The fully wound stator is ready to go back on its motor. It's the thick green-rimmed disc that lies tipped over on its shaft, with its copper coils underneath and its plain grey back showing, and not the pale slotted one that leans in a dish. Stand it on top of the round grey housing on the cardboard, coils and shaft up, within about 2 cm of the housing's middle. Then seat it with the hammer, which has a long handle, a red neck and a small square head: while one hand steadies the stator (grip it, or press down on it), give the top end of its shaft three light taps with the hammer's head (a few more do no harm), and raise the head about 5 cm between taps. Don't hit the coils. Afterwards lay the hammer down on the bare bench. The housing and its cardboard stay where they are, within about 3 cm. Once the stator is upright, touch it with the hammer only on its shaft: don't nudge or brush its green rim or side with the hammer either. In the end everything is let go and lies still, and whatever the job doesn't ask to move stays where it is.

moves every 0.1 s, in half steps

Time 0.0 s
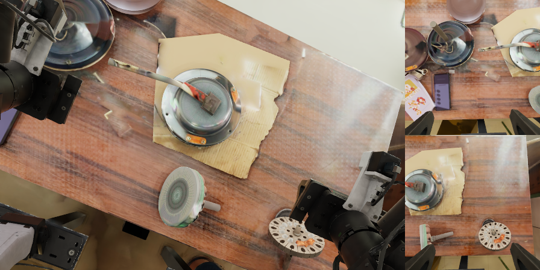C575 R584641251521586546592498461092 L471643297518588544591501460092

R491508511500498500460
R479514523500498500460
R456532550499484496472
R439542572498474492492
R433546586498452486500
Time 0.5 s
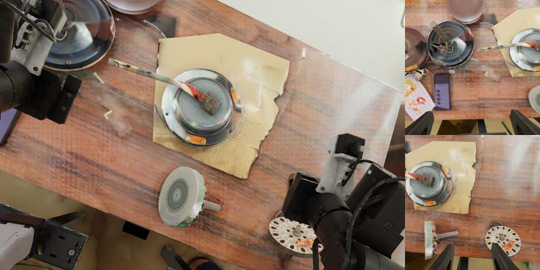C575 R577646257516588545596497471046 L471643297518588544591501460092

R435546592499438482500
R438548597496428480500
R433552598495418476500
R429550600495412476500
R426552596495408476500
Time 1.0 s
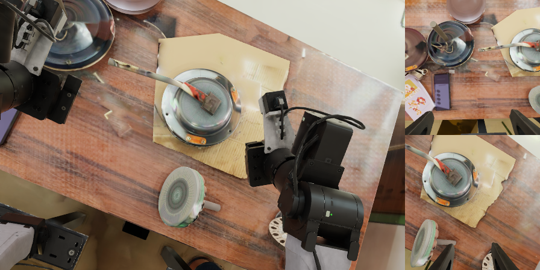C575 R561659275504590543597486521046 L471643297518588544591501460092

R423550595496406478500
R418544597497404482500
R414534600501404483500
R412530600502402485500
R410534599500402485500
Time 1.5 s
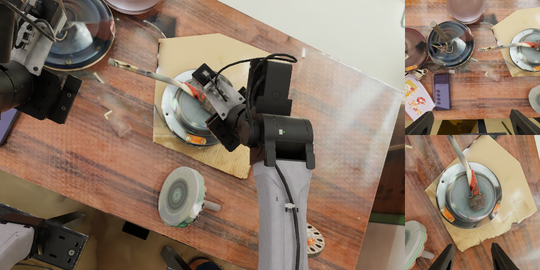C575 R547672293493594534567480571046 L471643297518588544591501460092

R407540597496402487500
R405552590495418489500
R404564578491434492500
R420568554491458498500
R435566542492474500500
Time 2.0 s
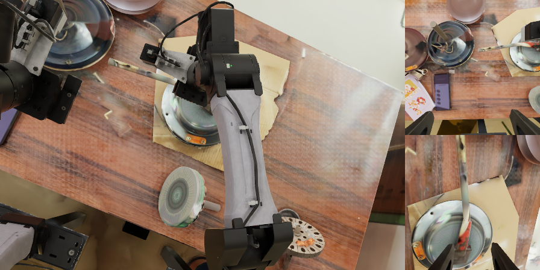C575 R531684313487595528530477592046 L471643297518588544591501460092

R458552520495486504500
R471538517499492504500
R481518512501494504500
R485516504499496504500
R485516498495496506500
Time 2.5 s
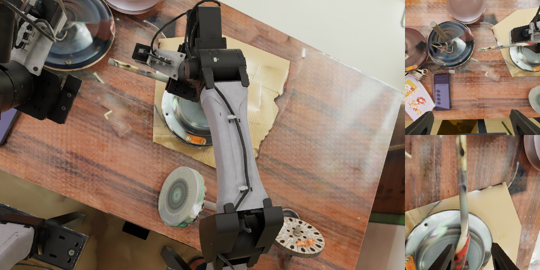C575 R528689316487595528528477593046 L471643297518588544591501460092

R484518496495496504500
R486518494495496504500
R486518494495496504500
R486518494495496504500
R486516494495496504500
R486516494495496504500
R486516494493496504500
R486516494493496504500
R485516492493496504500
R486516494493496504500
R486514494495496504500
R486516494493496504500
R486516494493496504500
R486516494493496504500
R486516494495496504500
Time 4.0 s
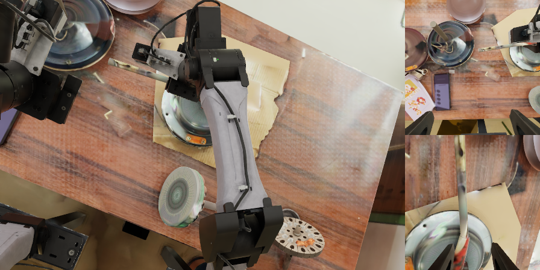C575 R528689316487595528528477593046 L471643297518588544591501460092

R486514494495496504500
R486512494495496504500
R488512493495496504500
R488512493495496504500
R488512493495496504500
R488512493495496504500
R488512493495496504500
R490510493495496504500
R492508494
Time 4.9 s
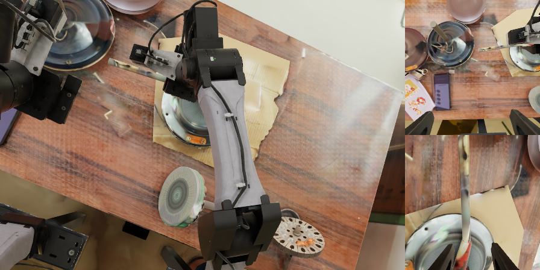C575 R527690316485595526527478594046 L471643297518588544591501460092

R496504495
R499502496
R499500496
R501500496
R501500496
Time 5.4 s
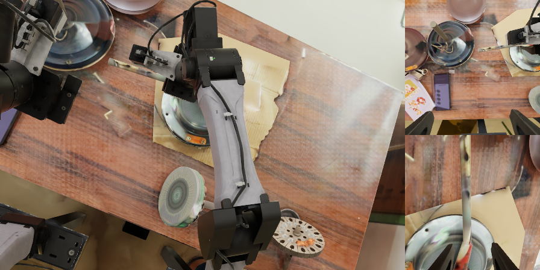C575 R526691316485595526527479594046 L471643297518588544591501460092

R501498496
R501498496
R506514484488500501500
R513528471480502502500
R515548473470504504500
R518556476464504506500
R518558489474504505500
R517558493485504504500
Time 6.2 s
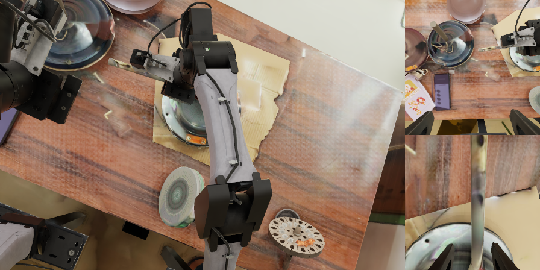C575 R526702314483598512527493596046 L471643297518588544591501460092

R514534492493504504500
R511524495
R511512501
R511506503
R515504500502502499460
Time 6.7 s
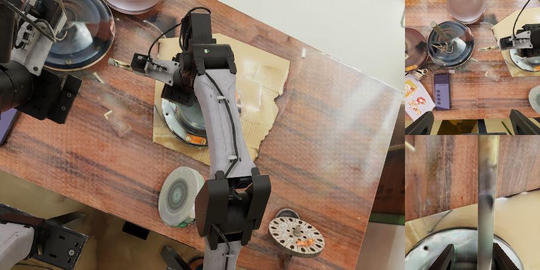C575 R526706313481598510527495596035 L471643297518588544591501460092

R514504498500502500460
R516502497499502498476
R516502491498504499487
R516502491498504499487
R514502492496504499487
R516502491
R516502491
R518446491504504499490
R520390490512504499490
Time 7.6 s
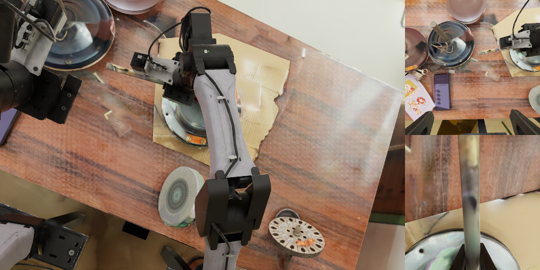C575 R526706314481598511527494596014 L471643297518588544591501460092

R528362482512510499490
R534334474512518499490
R563318472520544498490
R588318466527568499490
R606334457530592504490
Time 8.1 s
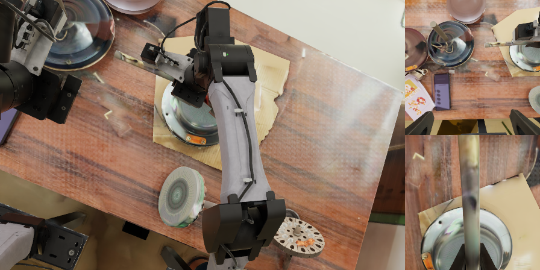C575 R532689310482597517543492590014 L471643297518588544591501460092

R612362455529606508490
R608384469533614513490
R603392483538618516490
R601388490543618521490
R603380489548618522490
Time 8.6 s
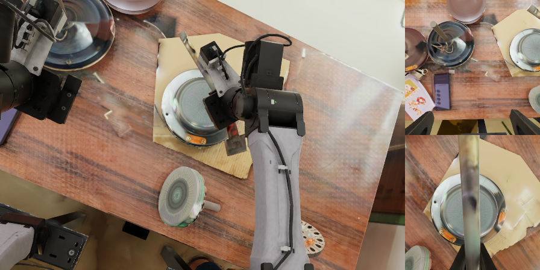C575 R549677300491594534589493545014 L471643297518588544591501460092

R607374488553618524490
R607370488555618526490
R608370485560616528490 L514506492500500500460
R608370485563614532490 L528514482500500500460
R610368483566612533490 L562530461500500500476
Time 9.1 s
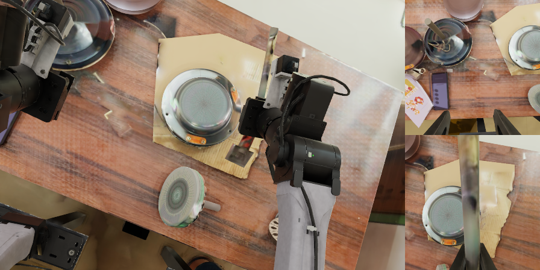C575 R564667294504586551599505485014 L473645296518589543591501459053

R610362483570612534490 L586534444
R609356481576610534490 L604536435508494498500
R608352477581608535490 L606538436510488497500
R611348474585604536490 L608544440506498500500
R613342472589602535490 L607546444502508506500
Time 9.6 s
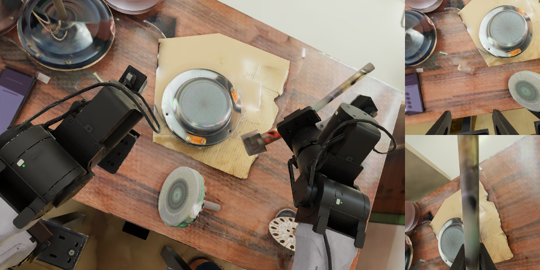C575 R583654288525573564563538432014 L499656278521590537584503446050

R611340468595600533490 L609546446498526513500
R610334464599598532490 L615554444493542521500
R615308459608592529490 L618560439490556524500
R619278451615588523490 L621554436490564524500
R615312459593570519490 L626544432488570522500
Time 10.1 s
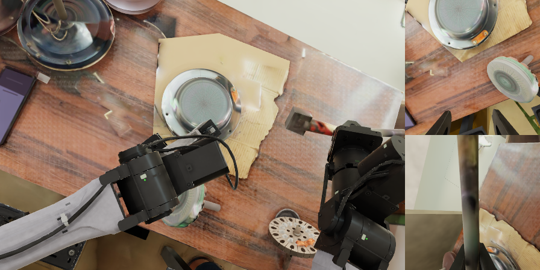C575 R600644281545560567513569429014 L519669266515596525565510425050

R604348470571550517490 L632542424485576521500
R580358481555530503490 L631546419481580522500
R557376490542514494490 L623550413480582524500
R522404498530504489490 L611562414479580527500
R502418499528502488490 L595572417477576529500
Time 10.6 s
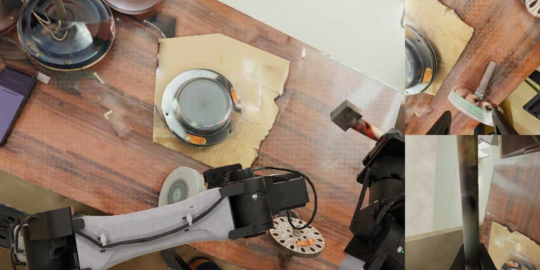C575 R614636277553554565491580441014 L549680253512599512521509403050

R500416500527502486490 L564580432481560528500
R504414499527504486490 L541582447484544523500
R504414499527504486490 L512564461487528518500
R506414498529504485490 L507544473491518511500
R506412498529504485490 L507520479493512506500
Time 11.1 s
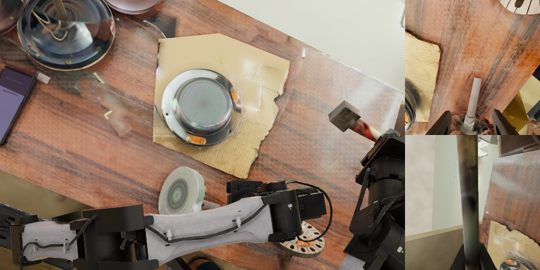C575 R614637277552555565490579440014 L560696246501600504495504400050

R506412498529504483490 L505510482493508504500
R506412498529506483490 L501506483493508504500
R508412498529506483490 L499504484493506504500
R508412498529506483490 L499504484495506504500
R508412498529506483490 L499504484495506504500
R508412498529506483490 L500504485495506504500
R508412498529506483490 L499504484493506504500
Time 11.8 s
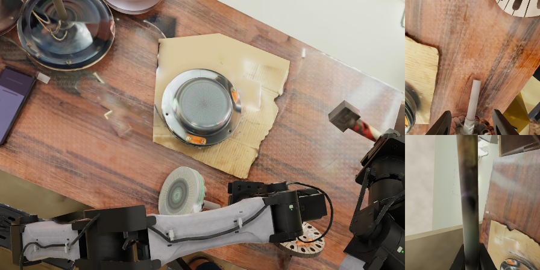C575 R614637277552555565490580440014 L561697245501600504494504400050

R508412498529506483490 L500504485495506504500
R508414498527504484490 L500504485495504504500
R506420500525504485490 L500504485495504504500
R507430502521502486490 L500504485493504504500
R507434504519502486490 L500504485493504504500
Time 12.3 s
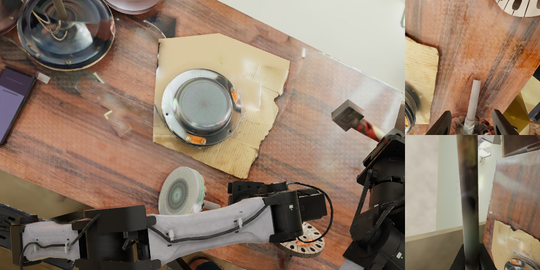C575 R613634276553553566490582443014 L561697245501600504494504400050

R507434504519502486490 L497504484495504504500
R507434504519502486490 L497504484493504504500
R507434504519502486490 L498504486495504504500
R507436504519502486490 L497504484493504504500
R507436504519502486490 L497504484493504504500
R509436504519502486490 L497504484493504504500
R509436504519502486490 L497504484495504504500
R507436504519502486490 L498504486495504504500
R507436504519502486490 L496504487495504504500
R507436504519502486490 L497504488495504504500
R507436504519502486490 L497504488495504504500
R507436504518502484490 L497504488495504504500
R507436504518502484490 L485526492496504509500
R509436504519502486490 L474546495498504515500
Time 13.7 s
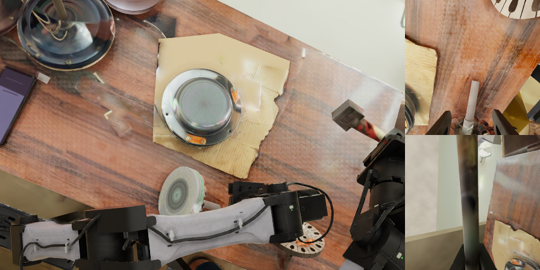C575 R613634276553553566490582443014 L561697245501600503493503400050

R509436504519502486490 L450562500501506533500
R509436504519502486490 L430568503502506549500
R507436504518502484490 L431584505504506549500
R507436504519502486490 L431594505503506545500
R507436504519502486490 L441574506503506530500
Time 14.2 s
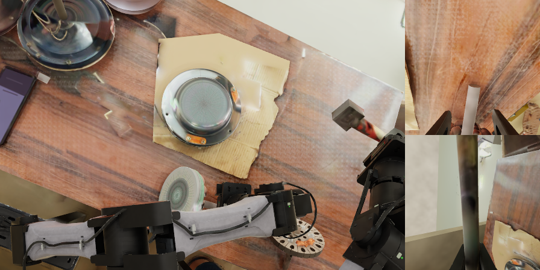C575 R614634276553553567490582443014 L554712245482598502492500400050

R509436504518502484490 L452560506504504520500
R509436504518502484490 L467544507503504512500
R509436504519502486490 L477536509504504507500
R509436504519502486490 L484522509504504505500
R507436504519502486490 L483514507502504508500
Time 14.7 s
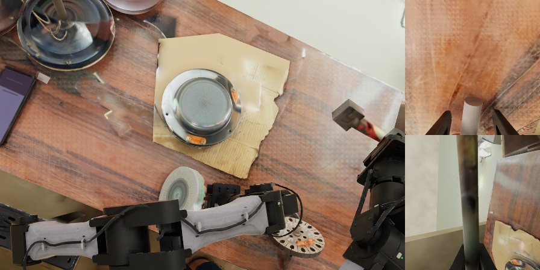C575 R614634276553552567490582443014 L550719245479598502491500400050

R507436504518502484490 L481508507502502508460
R507436504518502484490 L479506506503502510460
R509436504519502486490 L479506506503502510469
R509438502519502486490 L476506496499498511483
R509438504519502486490 L476506496497498511484
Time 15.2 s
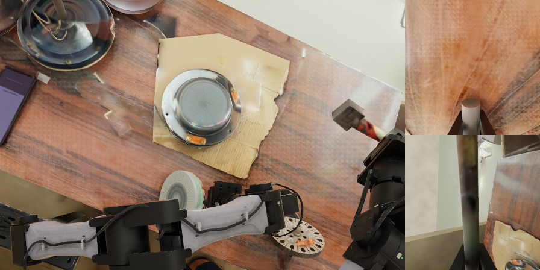C575 R614634276553552567490582444014 L551719246480598505489503401016

R507438504519502486490 L476506496497498511484
R507438504519502486490 L476506496497498511490
R507436504519502486490 L476504496497498511490
R507438504518502484490 L476506496497498511490
R507438504518502484490 L447462497499498517490
R507438504519502486490 L418420497498498523490
R509438502519502486490 L399398498498498521490
R509438502517502487490 L382376496495496518490
R507438502517502487490 L398366498492496488490
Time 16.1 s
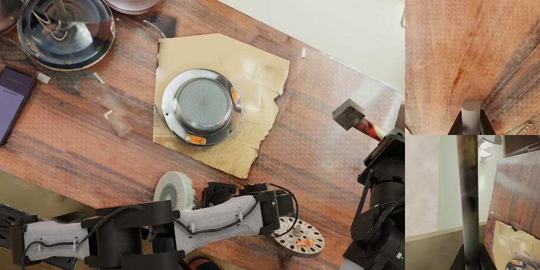C575 R614634276553552567490582444014 L546716245480598503490501401016

R505438503517502487490 L419364500492498459490
R507438502517502487490 L418382503492500444490
R507438502517502487490 L424408505494502437490
R509438502517502487490 L435438504493502440490
R507438502517502487490 L439454505494504443490
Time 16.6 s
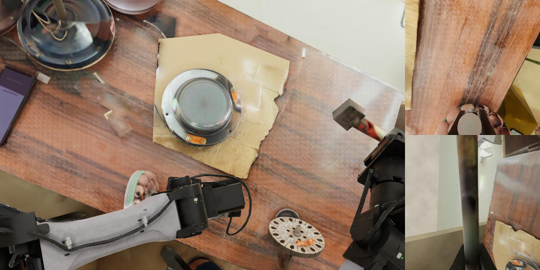C575 R614633276553552567490582444014 L531700246517599500493501400016

R507438502517502487490 L449462504496504451490
R507440502517502487490 L457468504497504455490
R507440502517502487490 L509402508504508434490
R507440502517502487490 L558334514511510409490
R507440502517502487490 L572294512511508399490
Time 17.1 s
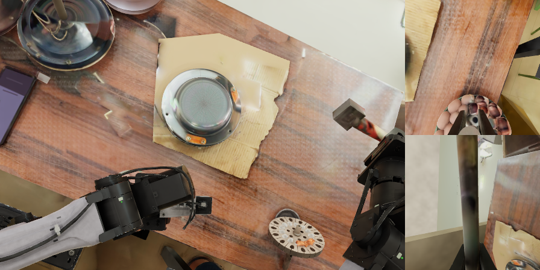C575 R614633276553552567490582444014 L523693247541591498494501400016

R507440502517502487490 L586260509511506387490
R507440502517502487490 L587198514517500370490
R507442502517502487490 L578144519524492358490
R504452501513502488490 L574134556529476363490
R504468501510502493490 L582124589534464363490
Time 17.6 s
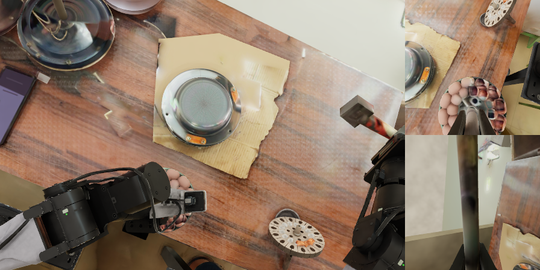C575 R614628277555546569494586449014 L525675249565576502502501400016

R504486501505502496490 L602156631538456372490
R504494501 L617184662544452379490
R504496501 L622210679547448389490
R504496501 L620218686549446394490
R504496501 L613206690553444395490
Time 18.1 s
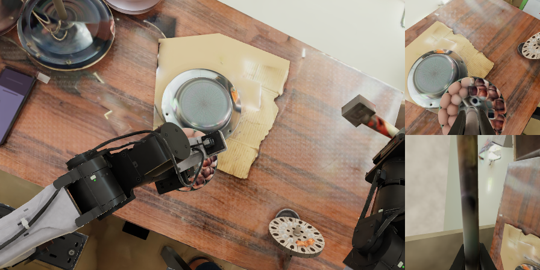C575 R614627277556544570494586450014 L535671273566571525536500407016

R504496501 L610186693558442392490
R504496501 L608168685566446389490
R504496501 L605158678570450388490
R502496501 L598156661571462392490
R502498501 L588160645572472396490
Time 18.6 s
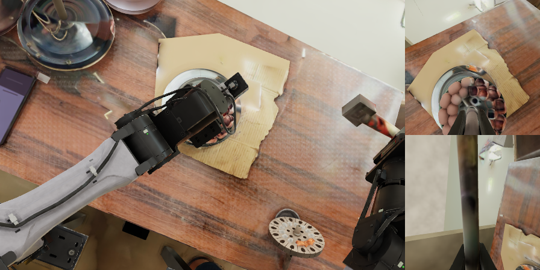C575 R614626277556544570495586450014 L545673296557570543559502419016

R504498501 L580164620573486400490
R504498499 L577166603575498406490
R504498501 L572168585575500408490
R504498501 L568164576578502409490
R504498501 L558180550573502412490
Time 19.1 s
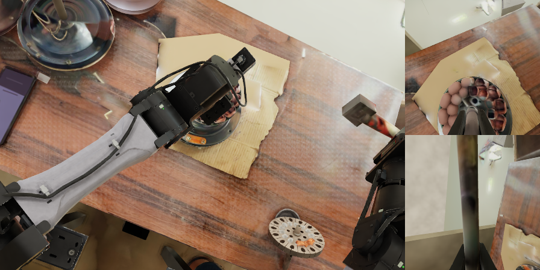C575 R614626277556544570495587450014 L549673307555569547564501423016

R504498501 L551196531568502418490
L549194532567502416490
L549194534567502416490
L547194534567502416490
L547194534567502416490
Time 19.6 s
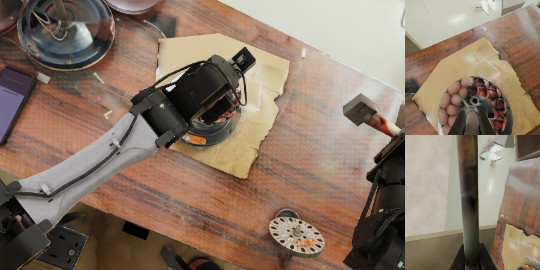C575 R614626277556543570495587451014 L549674307555569547564501423016

L547194534567502416490
L547194534567502416490
L547194534567502416490
L547196534567502416490
L547198534566502419490
L545202533566502419490
L544212531565502421490
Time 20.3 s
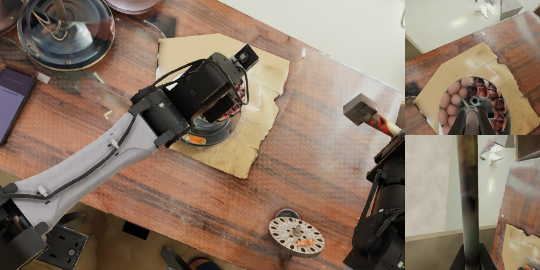C575 R614626277556543570495587451014 L550670308557566548564501423016

L542222530563502424490
L542230530561502424490
L540232530561500424490
L540232530562500426490
L552232535561502428490
R500502500 L564234540557500431490
L562258541548500442490
L559298539537500456490
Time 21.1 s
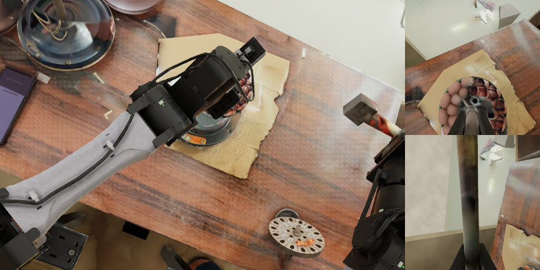C575 R614626277556543570495587451014 L551661309559563550564501423016

L555360538533498461490
L552422535529496465490
L547448532528496467490
L547448534531498464490
L553426539534498459490
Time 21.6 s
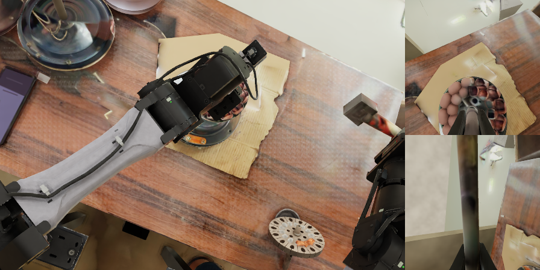C575 R614626277557543570495587451014 L551669308555570546563501422016

L556398544540496451490
L559378547543496448490
L561372547543496448490
L556388544539496453490
L551410539533496461490
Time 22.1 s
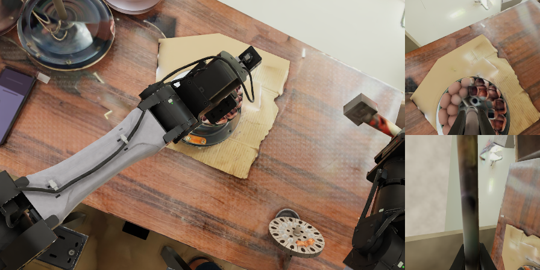C575 R614626277557543570495587451014 L551674307553572544563501422016

L535456529522496475490
L523498521511496487490
L506536507502496499490
L494564495493496510490
L502542501499498504526
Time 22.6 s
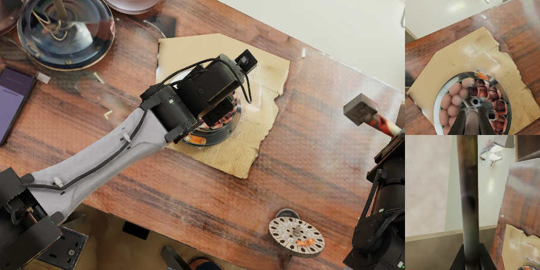C575 R614626277557543570495587451014 L549678306551575542564500423016

L506530505502498501526
L506530505502500501522
L501540496497500505500
R493528510496500501490 L490534488501500502500
R487554520492500502490 L485524485505500496500
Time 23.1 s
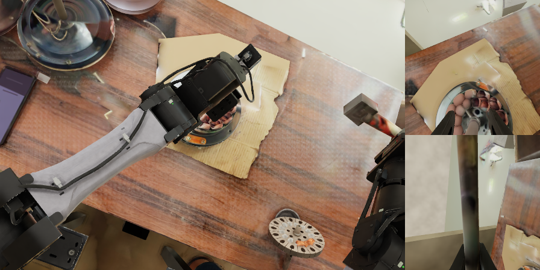C575 R614626277557543570495587451014 L552674309554569547565501424042

R464576550506488498490 L480532483514500483500
R443590577519474493490 L480552483521500477500
R436606597529464485490 L483570486525500472500
R440594611539460476490 L491566492529500465500
R434558611553456468490 L494566495533500461500
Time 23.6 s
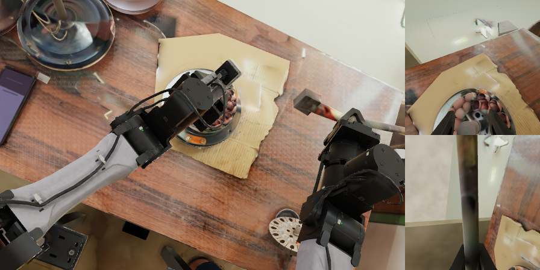C575 R605652291547538580503589455014 L548675307567547557565500424042

R425538609562454463490 L497566497536500460500
R406524592564454461490 L493552496540498457500
R388512574566454460490 L490550495540498457500
R387492547555468466490 L483550492535498463500
R392478523546482470490 L481538491534498465500
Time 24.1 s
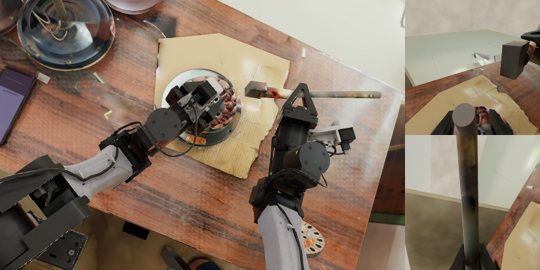C575 R587667307529509595523596483014 L549679307576511564564500423042

R406450500539492476490 L476532490528496473500
R425440484532500480490 L469538488520496482500
R454456478521506488490 L469546488509496495460
R469472473514508490490 L471558487499496504460
R484466482513504494490 L482566488493498512479
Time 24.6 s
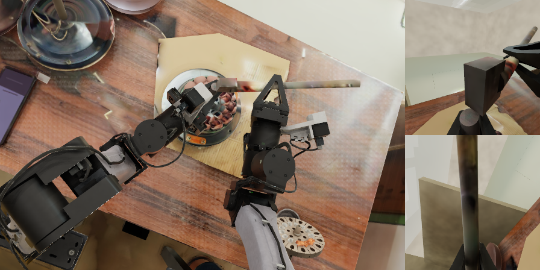C575 R573661308525494597530595498014 L548675307576490564565498424017

R489460491513500496490 L490564488494502516483
R494464493512500497490 L490564488495500518483
R494468493512500497490 L488564489495500518483
R494468493512500497490 L488564489495500518490
R494468493510500497490 L489564491495500518490
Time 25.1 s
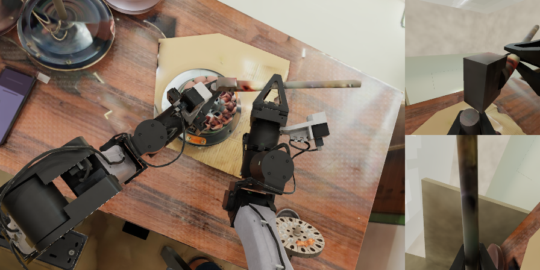C575 R573660308525492597531595500014 L548675307576490564564497424017

R494470493510500497490 L489564491495500520490
R494472493510500497490 L489564491497500520490
R494472493508500498490 L489564491497500520490
R494472493508500498490 L489564491497500520490
R494472493508500498490 L489564491497500520490
R494472493508500498490 L489564491497500520490
R494472493508500498490 L488564489497500520490
R496474493508500498490 L490562488495500518490
R496482495506500498490 L491562492495500520490
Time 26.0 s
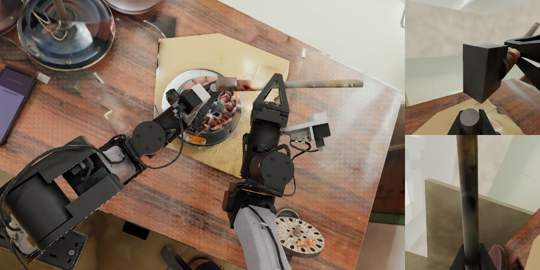C575 R572657307524489596531595502014 L548674306576488564564497423017

R499490498 L492564494493500521490
L492564494493500521490
L494564493493500521490
L494564493493500521490
L494564493493500521490
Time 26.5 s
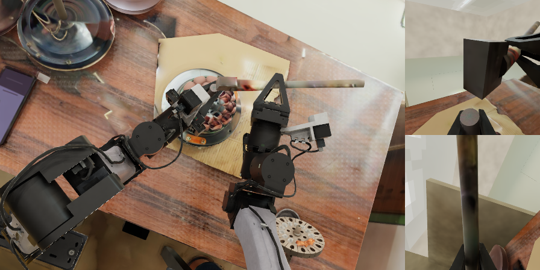C575 R572656307525489596531595503014 L548674306576487564564497423017

L493564496493500521490
L493564496494500523490
L494564493492500523490
L496564493492500523490
L496564493492500523490
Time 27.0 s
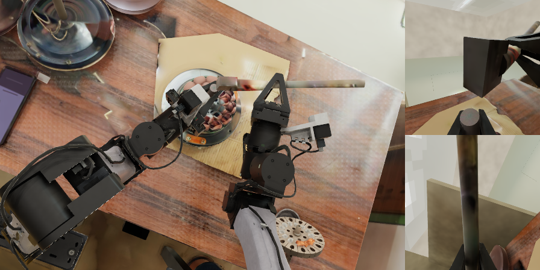C575 R572656307525488596531595503014 L548674306576487564564497423017

L494564495492500523490
L493564496492500523490
L494564495492500523490
R496496499502498499490 L494568493490500522514
R491492498504498499490 L496572493487500520514
R487484498508496498490 L494582495486500523512
R482478497512496497490 L497580497482500518500
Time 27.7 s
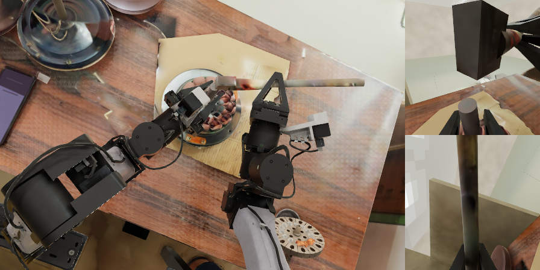C575 R571654307524486596532595506014 L547678306576490564565501424030

R484474494513496496490 L497582497480500516500
R484472494513496496490 L497586497478500517500
R486480496510498497490 L495574497479500512500
R491486496508498498490 L494562495480500510500
R495496497 L494550495481500507470
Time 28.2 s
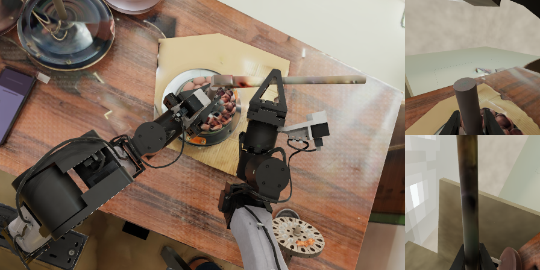C575 R568649307521478595533593515014 L548683306577495564564502423024

R502502499500500500490 L494546495481500507470
R502506499 L491544498484498509482
R502510501 L491538498486498508482
R502510501 L491538498488498510483
R502510501 L491538498488498510490
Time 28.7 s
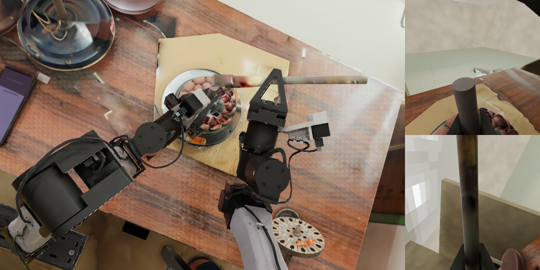C575 R568648307521476595533593516014 L548683306577495564564499423018

R502510501 L493538498488498510490
R502510501 L493538498488498510490
R502510501 L493538498488498510490
R502510501 L491538498488498510490
R502510501 L491538498488498510490
R502510501 L491538498489498512490
R500510500 L493538498491498511490
R498510501 L493538498489498512490
R498510501 L493538498489498512490
R500510500 L491538498491498511490
R501510502 L491538498491498511490
R500510500 L491538498489498512490
R498510501 L493538498489498512490
R498510501 L493538498491498511490
R500510500 L493538498491498511490
R500510500 L491538498491498511490
R501510502 L491538498491498511490
R498510501 L491538498491498511490
R498510501 L493538498489498512490
R498510501 L493538498491498511490
R501510502 L493538498491498511490
R501510502 L493538498491498511490
R500508500 L491536498491498511490
R511504503506504498490 L496520499495498506490
R524500504516508497490 L500504500500500500490
R522500504516506497490
R521502502512506499490 L500504500
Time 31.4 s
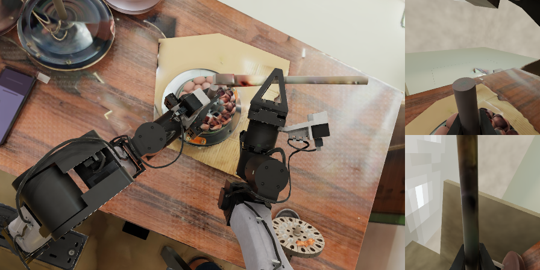C575 R569649307522474594534592518014 L548683306577495564564499423018

R514588506474504505490 L500504500
R508676512439500511490 L500504500
R502742506409500516490 L498504501
R496790495387500518490 L498504501
R496736487406500514490 L500504500
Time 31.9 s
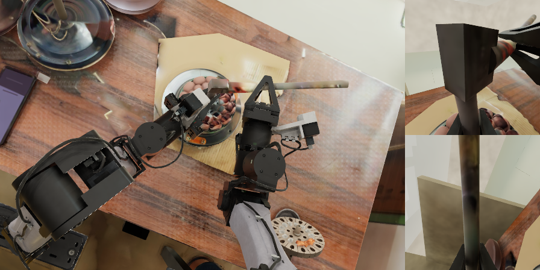C575 R570665309523496597527596498014 L548683306577495564564498423018

R495682483429498506490 L500504500
R499578488476500495490
R502480491520502484490
R500402479544504479490
R499324469569504478490
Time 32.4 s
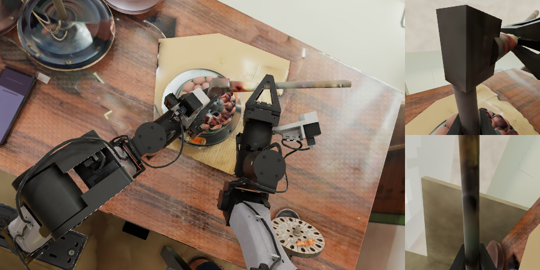C575 R570661308523489597530595504014 L548683306577495564564498423018

R500344471560504483490
R499378475546504487490
R501532498489502499490
R503680518436500510490
R499754513404498515490
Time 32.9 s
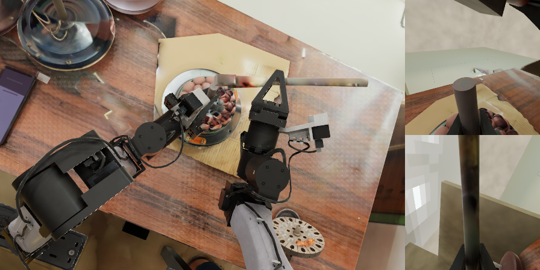C575 R570650307523475594534593516014 L548683306577495564564498423018

R494800500385498519490
R493742490407498516490
R494678485431498507490
R499576488476500495490
R502476491520502484490
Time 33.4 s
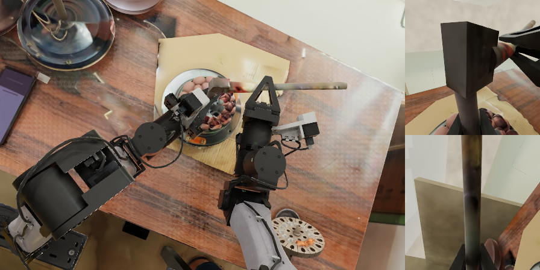C575 R570665309524497597526596496014 L548683306577495564564498423018

R500398479546504478490
R497322470571504478490
R498344471560502483490
R497380476544502487490
R499534498489500499490
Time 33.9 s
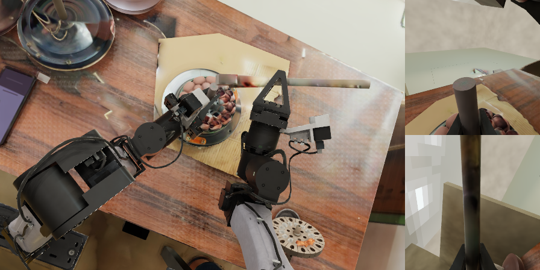C575 R570648306524472593534592519014 L548683306577495564564498423018

R499680519436498508490
R498756515404498515490
R492802502383496519490
R491744490404496515490
R491676484431496507490
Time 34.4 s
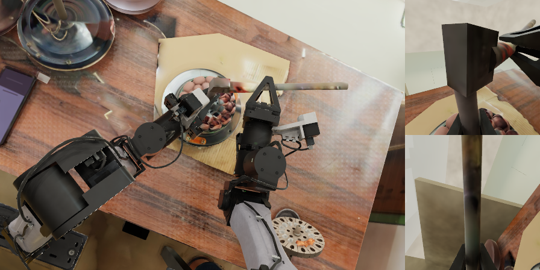C575 R571666309525498597526596496014 L548683306577495564564498423018

R495578489476498495490
R498482492518500484490
R497448484534502480490
R498414478548502480490
R498430480542502486490
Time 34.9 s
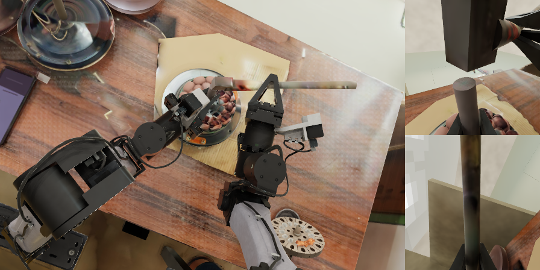C575 R571657307525483595532594509014 L548683306577495564564498423018

R497460484526502490490
R497496490511502495490
R499518496
R501526498
R500530500
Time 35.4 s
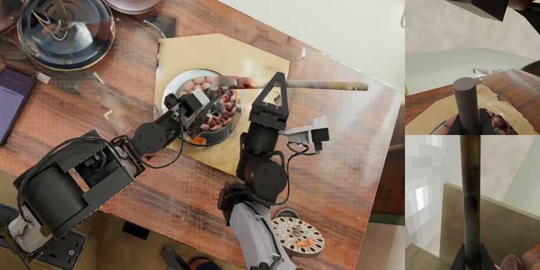C575 R571651306524473593534592518014 L548683306577495564564498423018

R500532500
R500532500
R500532500
R500532500
R500532500
R500532500
R500532500
R500532500
R500530500
R500522500
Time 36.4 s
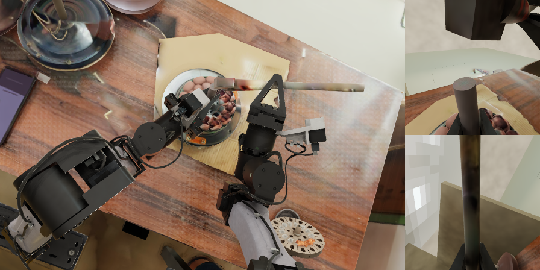C575 R571654306524475594535592516014 L548683306577495564564499423018

R500506500
R499498498
R499496498
hold
hold
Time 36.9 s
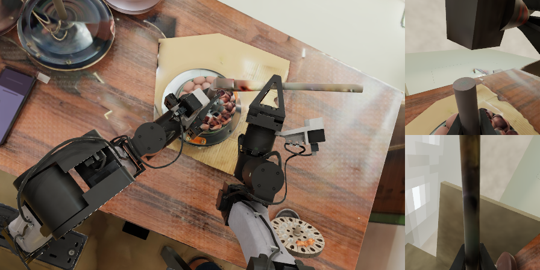C575 R571655306524474594535592516014 L548683306577495564564499423018

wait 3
R493462496510498499490
R483422490522496496490
R479388483530494496490
R476354474538494493490
R484362473536496494490
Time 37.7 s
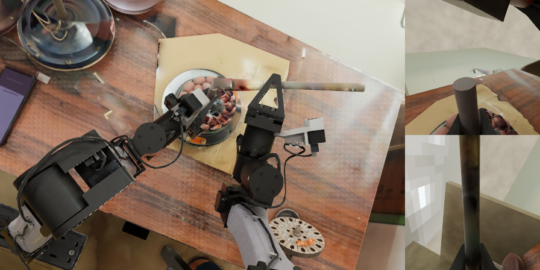C575 R568648305523468592536591522014 L548683306577495564564499423018

R491386482530498496490
R502516514482498503490
R508632543434500511490
R508696541407498516490
R504730530393498518490
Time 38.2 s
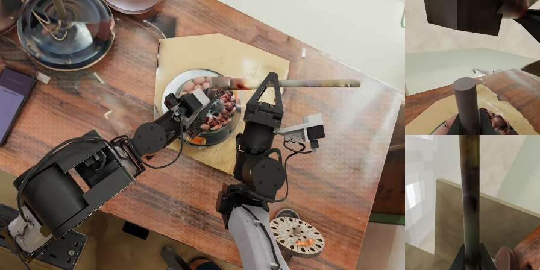C575 R568653307523480595534593511014 L548683306577495564564499423018

R502674514419498515490
R501608504448498509490
R501490496501500496490
R501394489544500487490
R499352475564500484490
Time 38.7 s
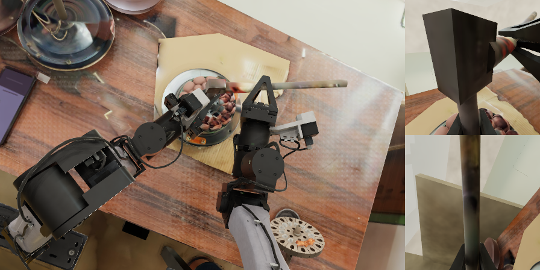C575 R568664308523497597530595496014 L548683306577495564564499423018

R497318461580502483490
R496358466563500488490
R497408476540500493490
R502524508486500502490
R506620534442498508490
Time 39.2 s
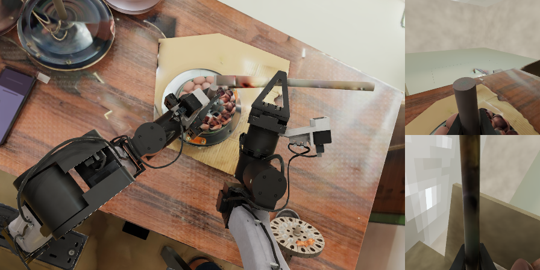C575 R568643304523465591536590526014 L548683306577495564564499423018

R504686536413498515490
R503726526395498518490
R501676512418498513490
R501612502446498509490
R500488494503498497490
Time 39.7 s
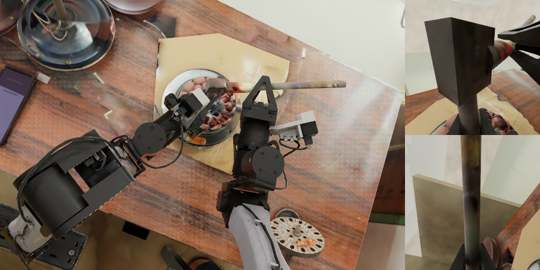C575 R569665308524499597529596494014 L548683306577495564564499423018

R499394490544500487490
R497352474564500484490
R495316462580500483490
R496356466563500488490
R497406476541500492490
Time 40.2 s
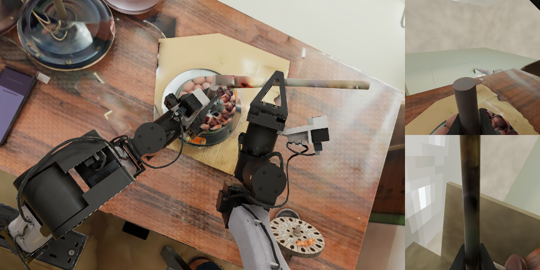C575 R568646305523468592535591522014 L548683306577495564564499423018

R502520506488498501490
R504618534442498508490
R504686536413498515490
R501726527395496518490
R499674511420498513490
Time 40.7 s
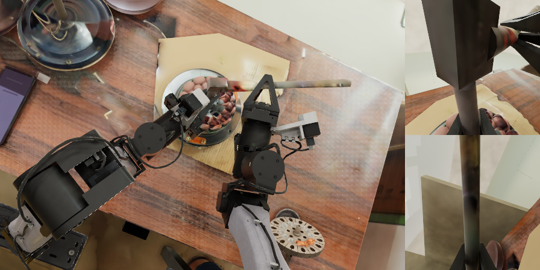C575 R569663308524495597530595497014 L548683306577495564564499423018

R499612502446498509490
R499488496503498495490
R499394490544498487490
R497352476564500484490
R495318462580500483490
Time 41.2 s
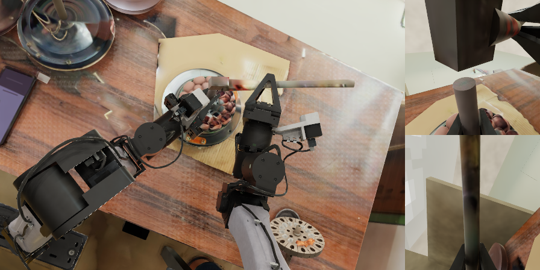C575 R569655307524484596533594508014 L548683306577495564564499423018

R494358466561498489490
R495408476539498491490
R499450488519498494490
R498470494512498497490
R499478498506498498490
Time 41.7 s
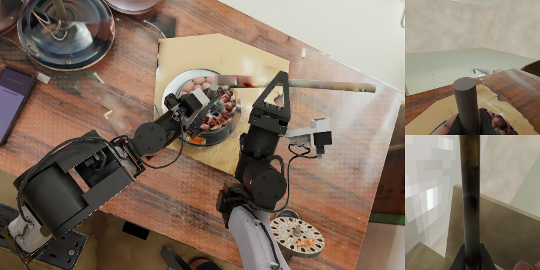C575 R568643304524464590536589527014 L548683306577495564564499423018

R498482501
R500486500
R500486500
R500486500
R500486500
R500486500
R498486501
R496486501
R513488501502494499490
R529492500501492502490
R571500494488492501490
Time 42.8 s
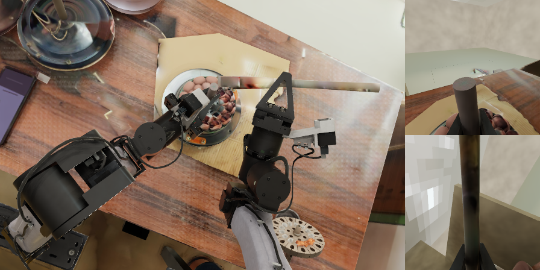C575 R571643303522463590537589527014 L548683306577495564564499423018

R605510490476492503490
R604520487455490496490
R583518484441484492490
R546524485433476490490
R527540486426472490490
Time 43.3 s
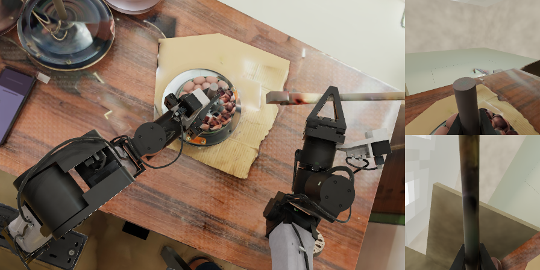C575 R594644298522487597541591503014 L548683306577495564564499423018

R518576484419472494490 L500500500500500500533
R517606480412474498490 L500500500500500500533
R516630475409476501490 L500496500498500494526
R516640468407478504490 L502478499495500483500
R512638463407480504490 L494474493495500483500
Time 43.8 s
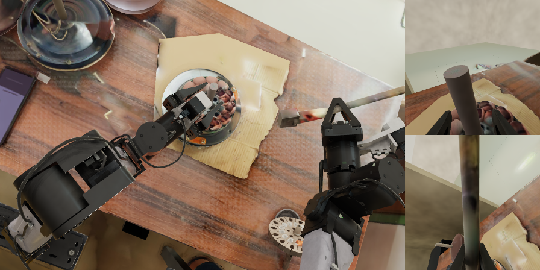C575 R602657296514530594549581467014 L548686306577499564564506423049

R510640455406482504490 L483470486495500483500
R505632444407482504490 L465458473493500483500
R505620436409482501490 L451444460492500486500
R501614431409480501490 L446420455484500494500
R494614429406480500490 L448392457478498502500
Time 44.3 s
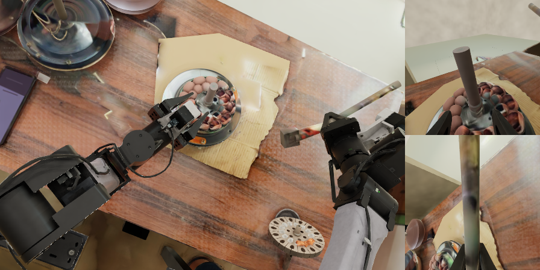C575 R608674292512570571556554437014 L539685299576508564564508423049

R492612421402480501490 L456390463474498505500
R490608413401480502490 L460424464470498511500
R488604408399478502490 L476476474467498514500
R488600399397478503490 L486488481471498506500
R493612390397478505490 L497478490482498495500
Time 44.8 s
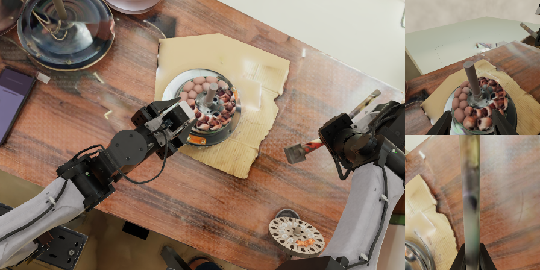C575 R615690286516593532565515425014 L531677293573527562563509423049

R498624384400480506490 L505456496491496482500
R498646386422486510490 L511438501497496474500
R499656394443492512490 L514424504499496469500
R486642406461494515490 L516420506501496468500
R484632423471496515490 L517416508503496466500
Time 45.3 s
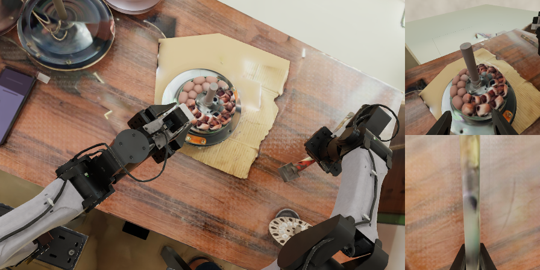C575 R619712278517598507568494427014 L530682292572534561562509422049

R480610439475496515490 L517412508505496465500
R472594448477496515490 L517410508505496465500
R466576447477496515490 L517410508505496465500
R460580441474496518490 L517410508504496463500
R450588427467496524490 L519410507504496463500
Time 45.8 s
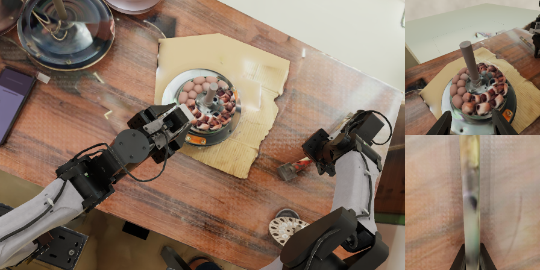C575 R623720279521597512568494427014 L530682292571535561562509422049

R441596417462496528490 L519410509504496463500
R440566415461496530490 L519408509504496463500
R441536417460496528490 L519408509504496463500
R441534417461496530527 L519408507504496463500
R443532419462496528527 L519408509504496463500
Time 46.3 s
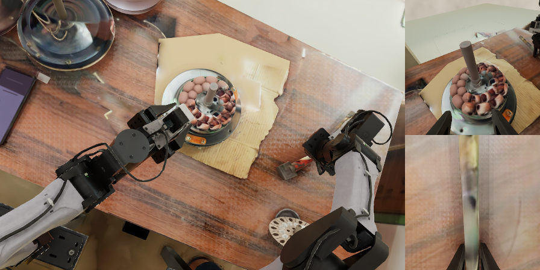C575 R623720279522597513568494427029 L530682292571535561562509422049

R447518424464496527521 L519408509504496463500
R450506429467498524500 L519408509504496463500
R459480437477498513500 L519408509504496463500
R471454450490498501500 L519408509504496463500
R477418455504500486500 L516418506503496466500
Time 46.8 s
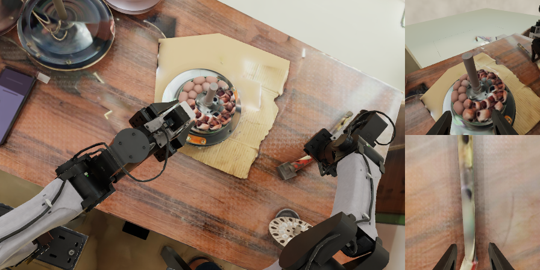C575 R623714279524596515568494427039 L531677293573530562563508422049

R477402457514500475500 L511440503500496471500
R480410460516500475500 L507462502498496480500
R486426467514502477500 L505474503497496484500
R483460463501502489500 L505476503499498484500
R475488457489502499500 L505476503499496484500
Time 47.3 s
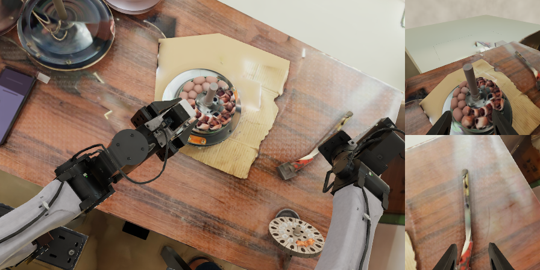C575 R625691279545582535566496425039 L532674293574526562563506423049

R485494471490504501500 L505476503499496484500
R496492487496506499500 L503478503498496486500
R494500485494506502500 L503480503498496486500
R489506482493504504500 L503480503498496486500
R483512478487504506500 L503480503498496486500
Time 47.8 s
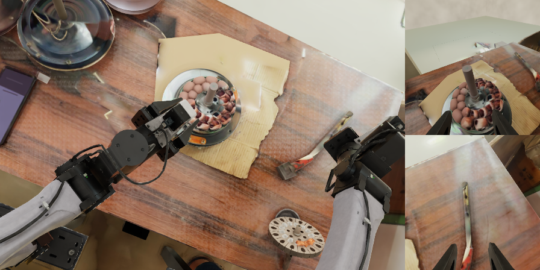C575 R627687281549578538564497423039 L532673293574526562563506422049

R480514474486502508500 L503480503498496486500
R480516473486502508500 L503480503498496486500
R480516473486502508500 L503482503499498488500
R480516473486502508500 L501486504499498490500
R477518471484502509500 L499492502
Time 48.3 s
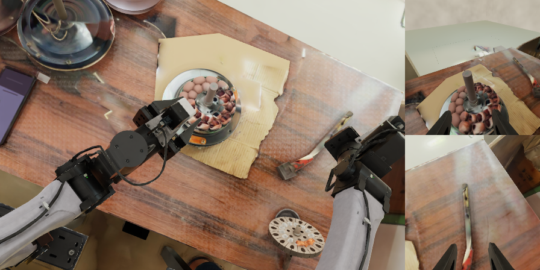C575 R627686281550578539564498423039 L533671293575522562563502423049

R477518471484502509500 L499496502
R477518471484502509500
R477518471484502509500
R477518471484502509500
R477518471484502509500
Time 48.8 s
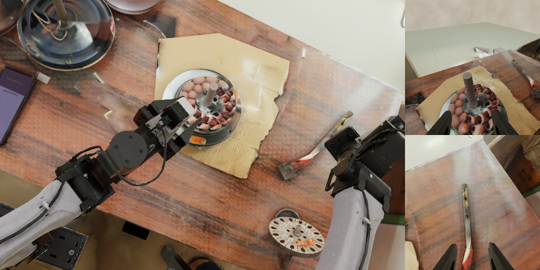C575 R627686281550578538563497423039 L533670293575521562564501423049

R477520471484500511500
R477522471484500511500 L499504502
R480522474486500510500 L498504501
R483522476486500510500 L498504501
R483522476486500510500 L498506501
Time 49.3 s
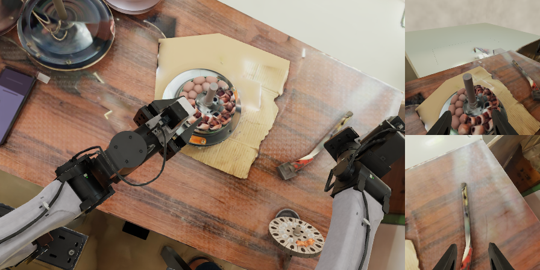C575 R626686280550578537563496422039 L533670293575521562564501423049

R481522476486500510500 L498506501
R483522478488500510500 L498506501
R483520478488500510500 L498506501
R484520480488500510500 L498506501
R484522480488500510500 L498506501
R484520480488500510500 L498506501
R484520480488500510500 L498506501
R484520480488500510500 L498506501
R484520480488500510500 L500506500
R484520480488500510500 L499506498
R484518482490500509500 L499506498
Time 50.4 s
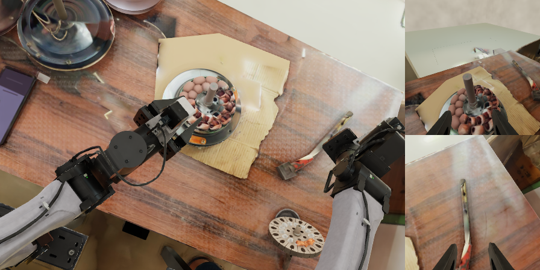C575 R626687279549579536563496422039 L533670293575521562564501423049

R487514485491500507500 L500506500
R493510490495500504500 L498506501
R494506493 L498506501
R496506495 L499506498
R496506495 L499506498
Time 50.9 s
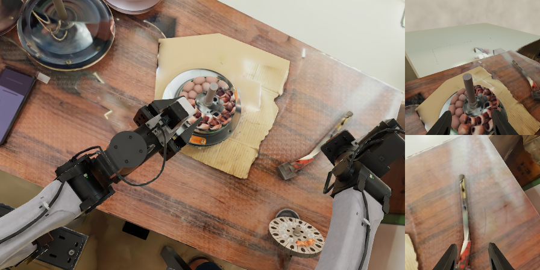C575 R625688278548581534563495422039 L533670293575521562564501423049

R494506495 L499506498
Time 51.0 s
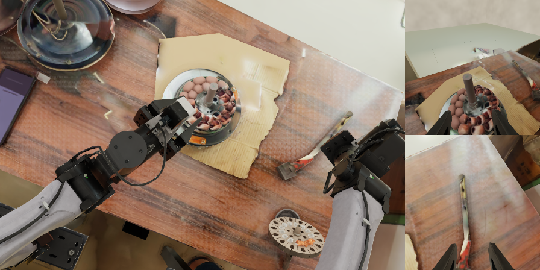C575 R625688278548581534563495422039 L533670293575521562564501423049

done
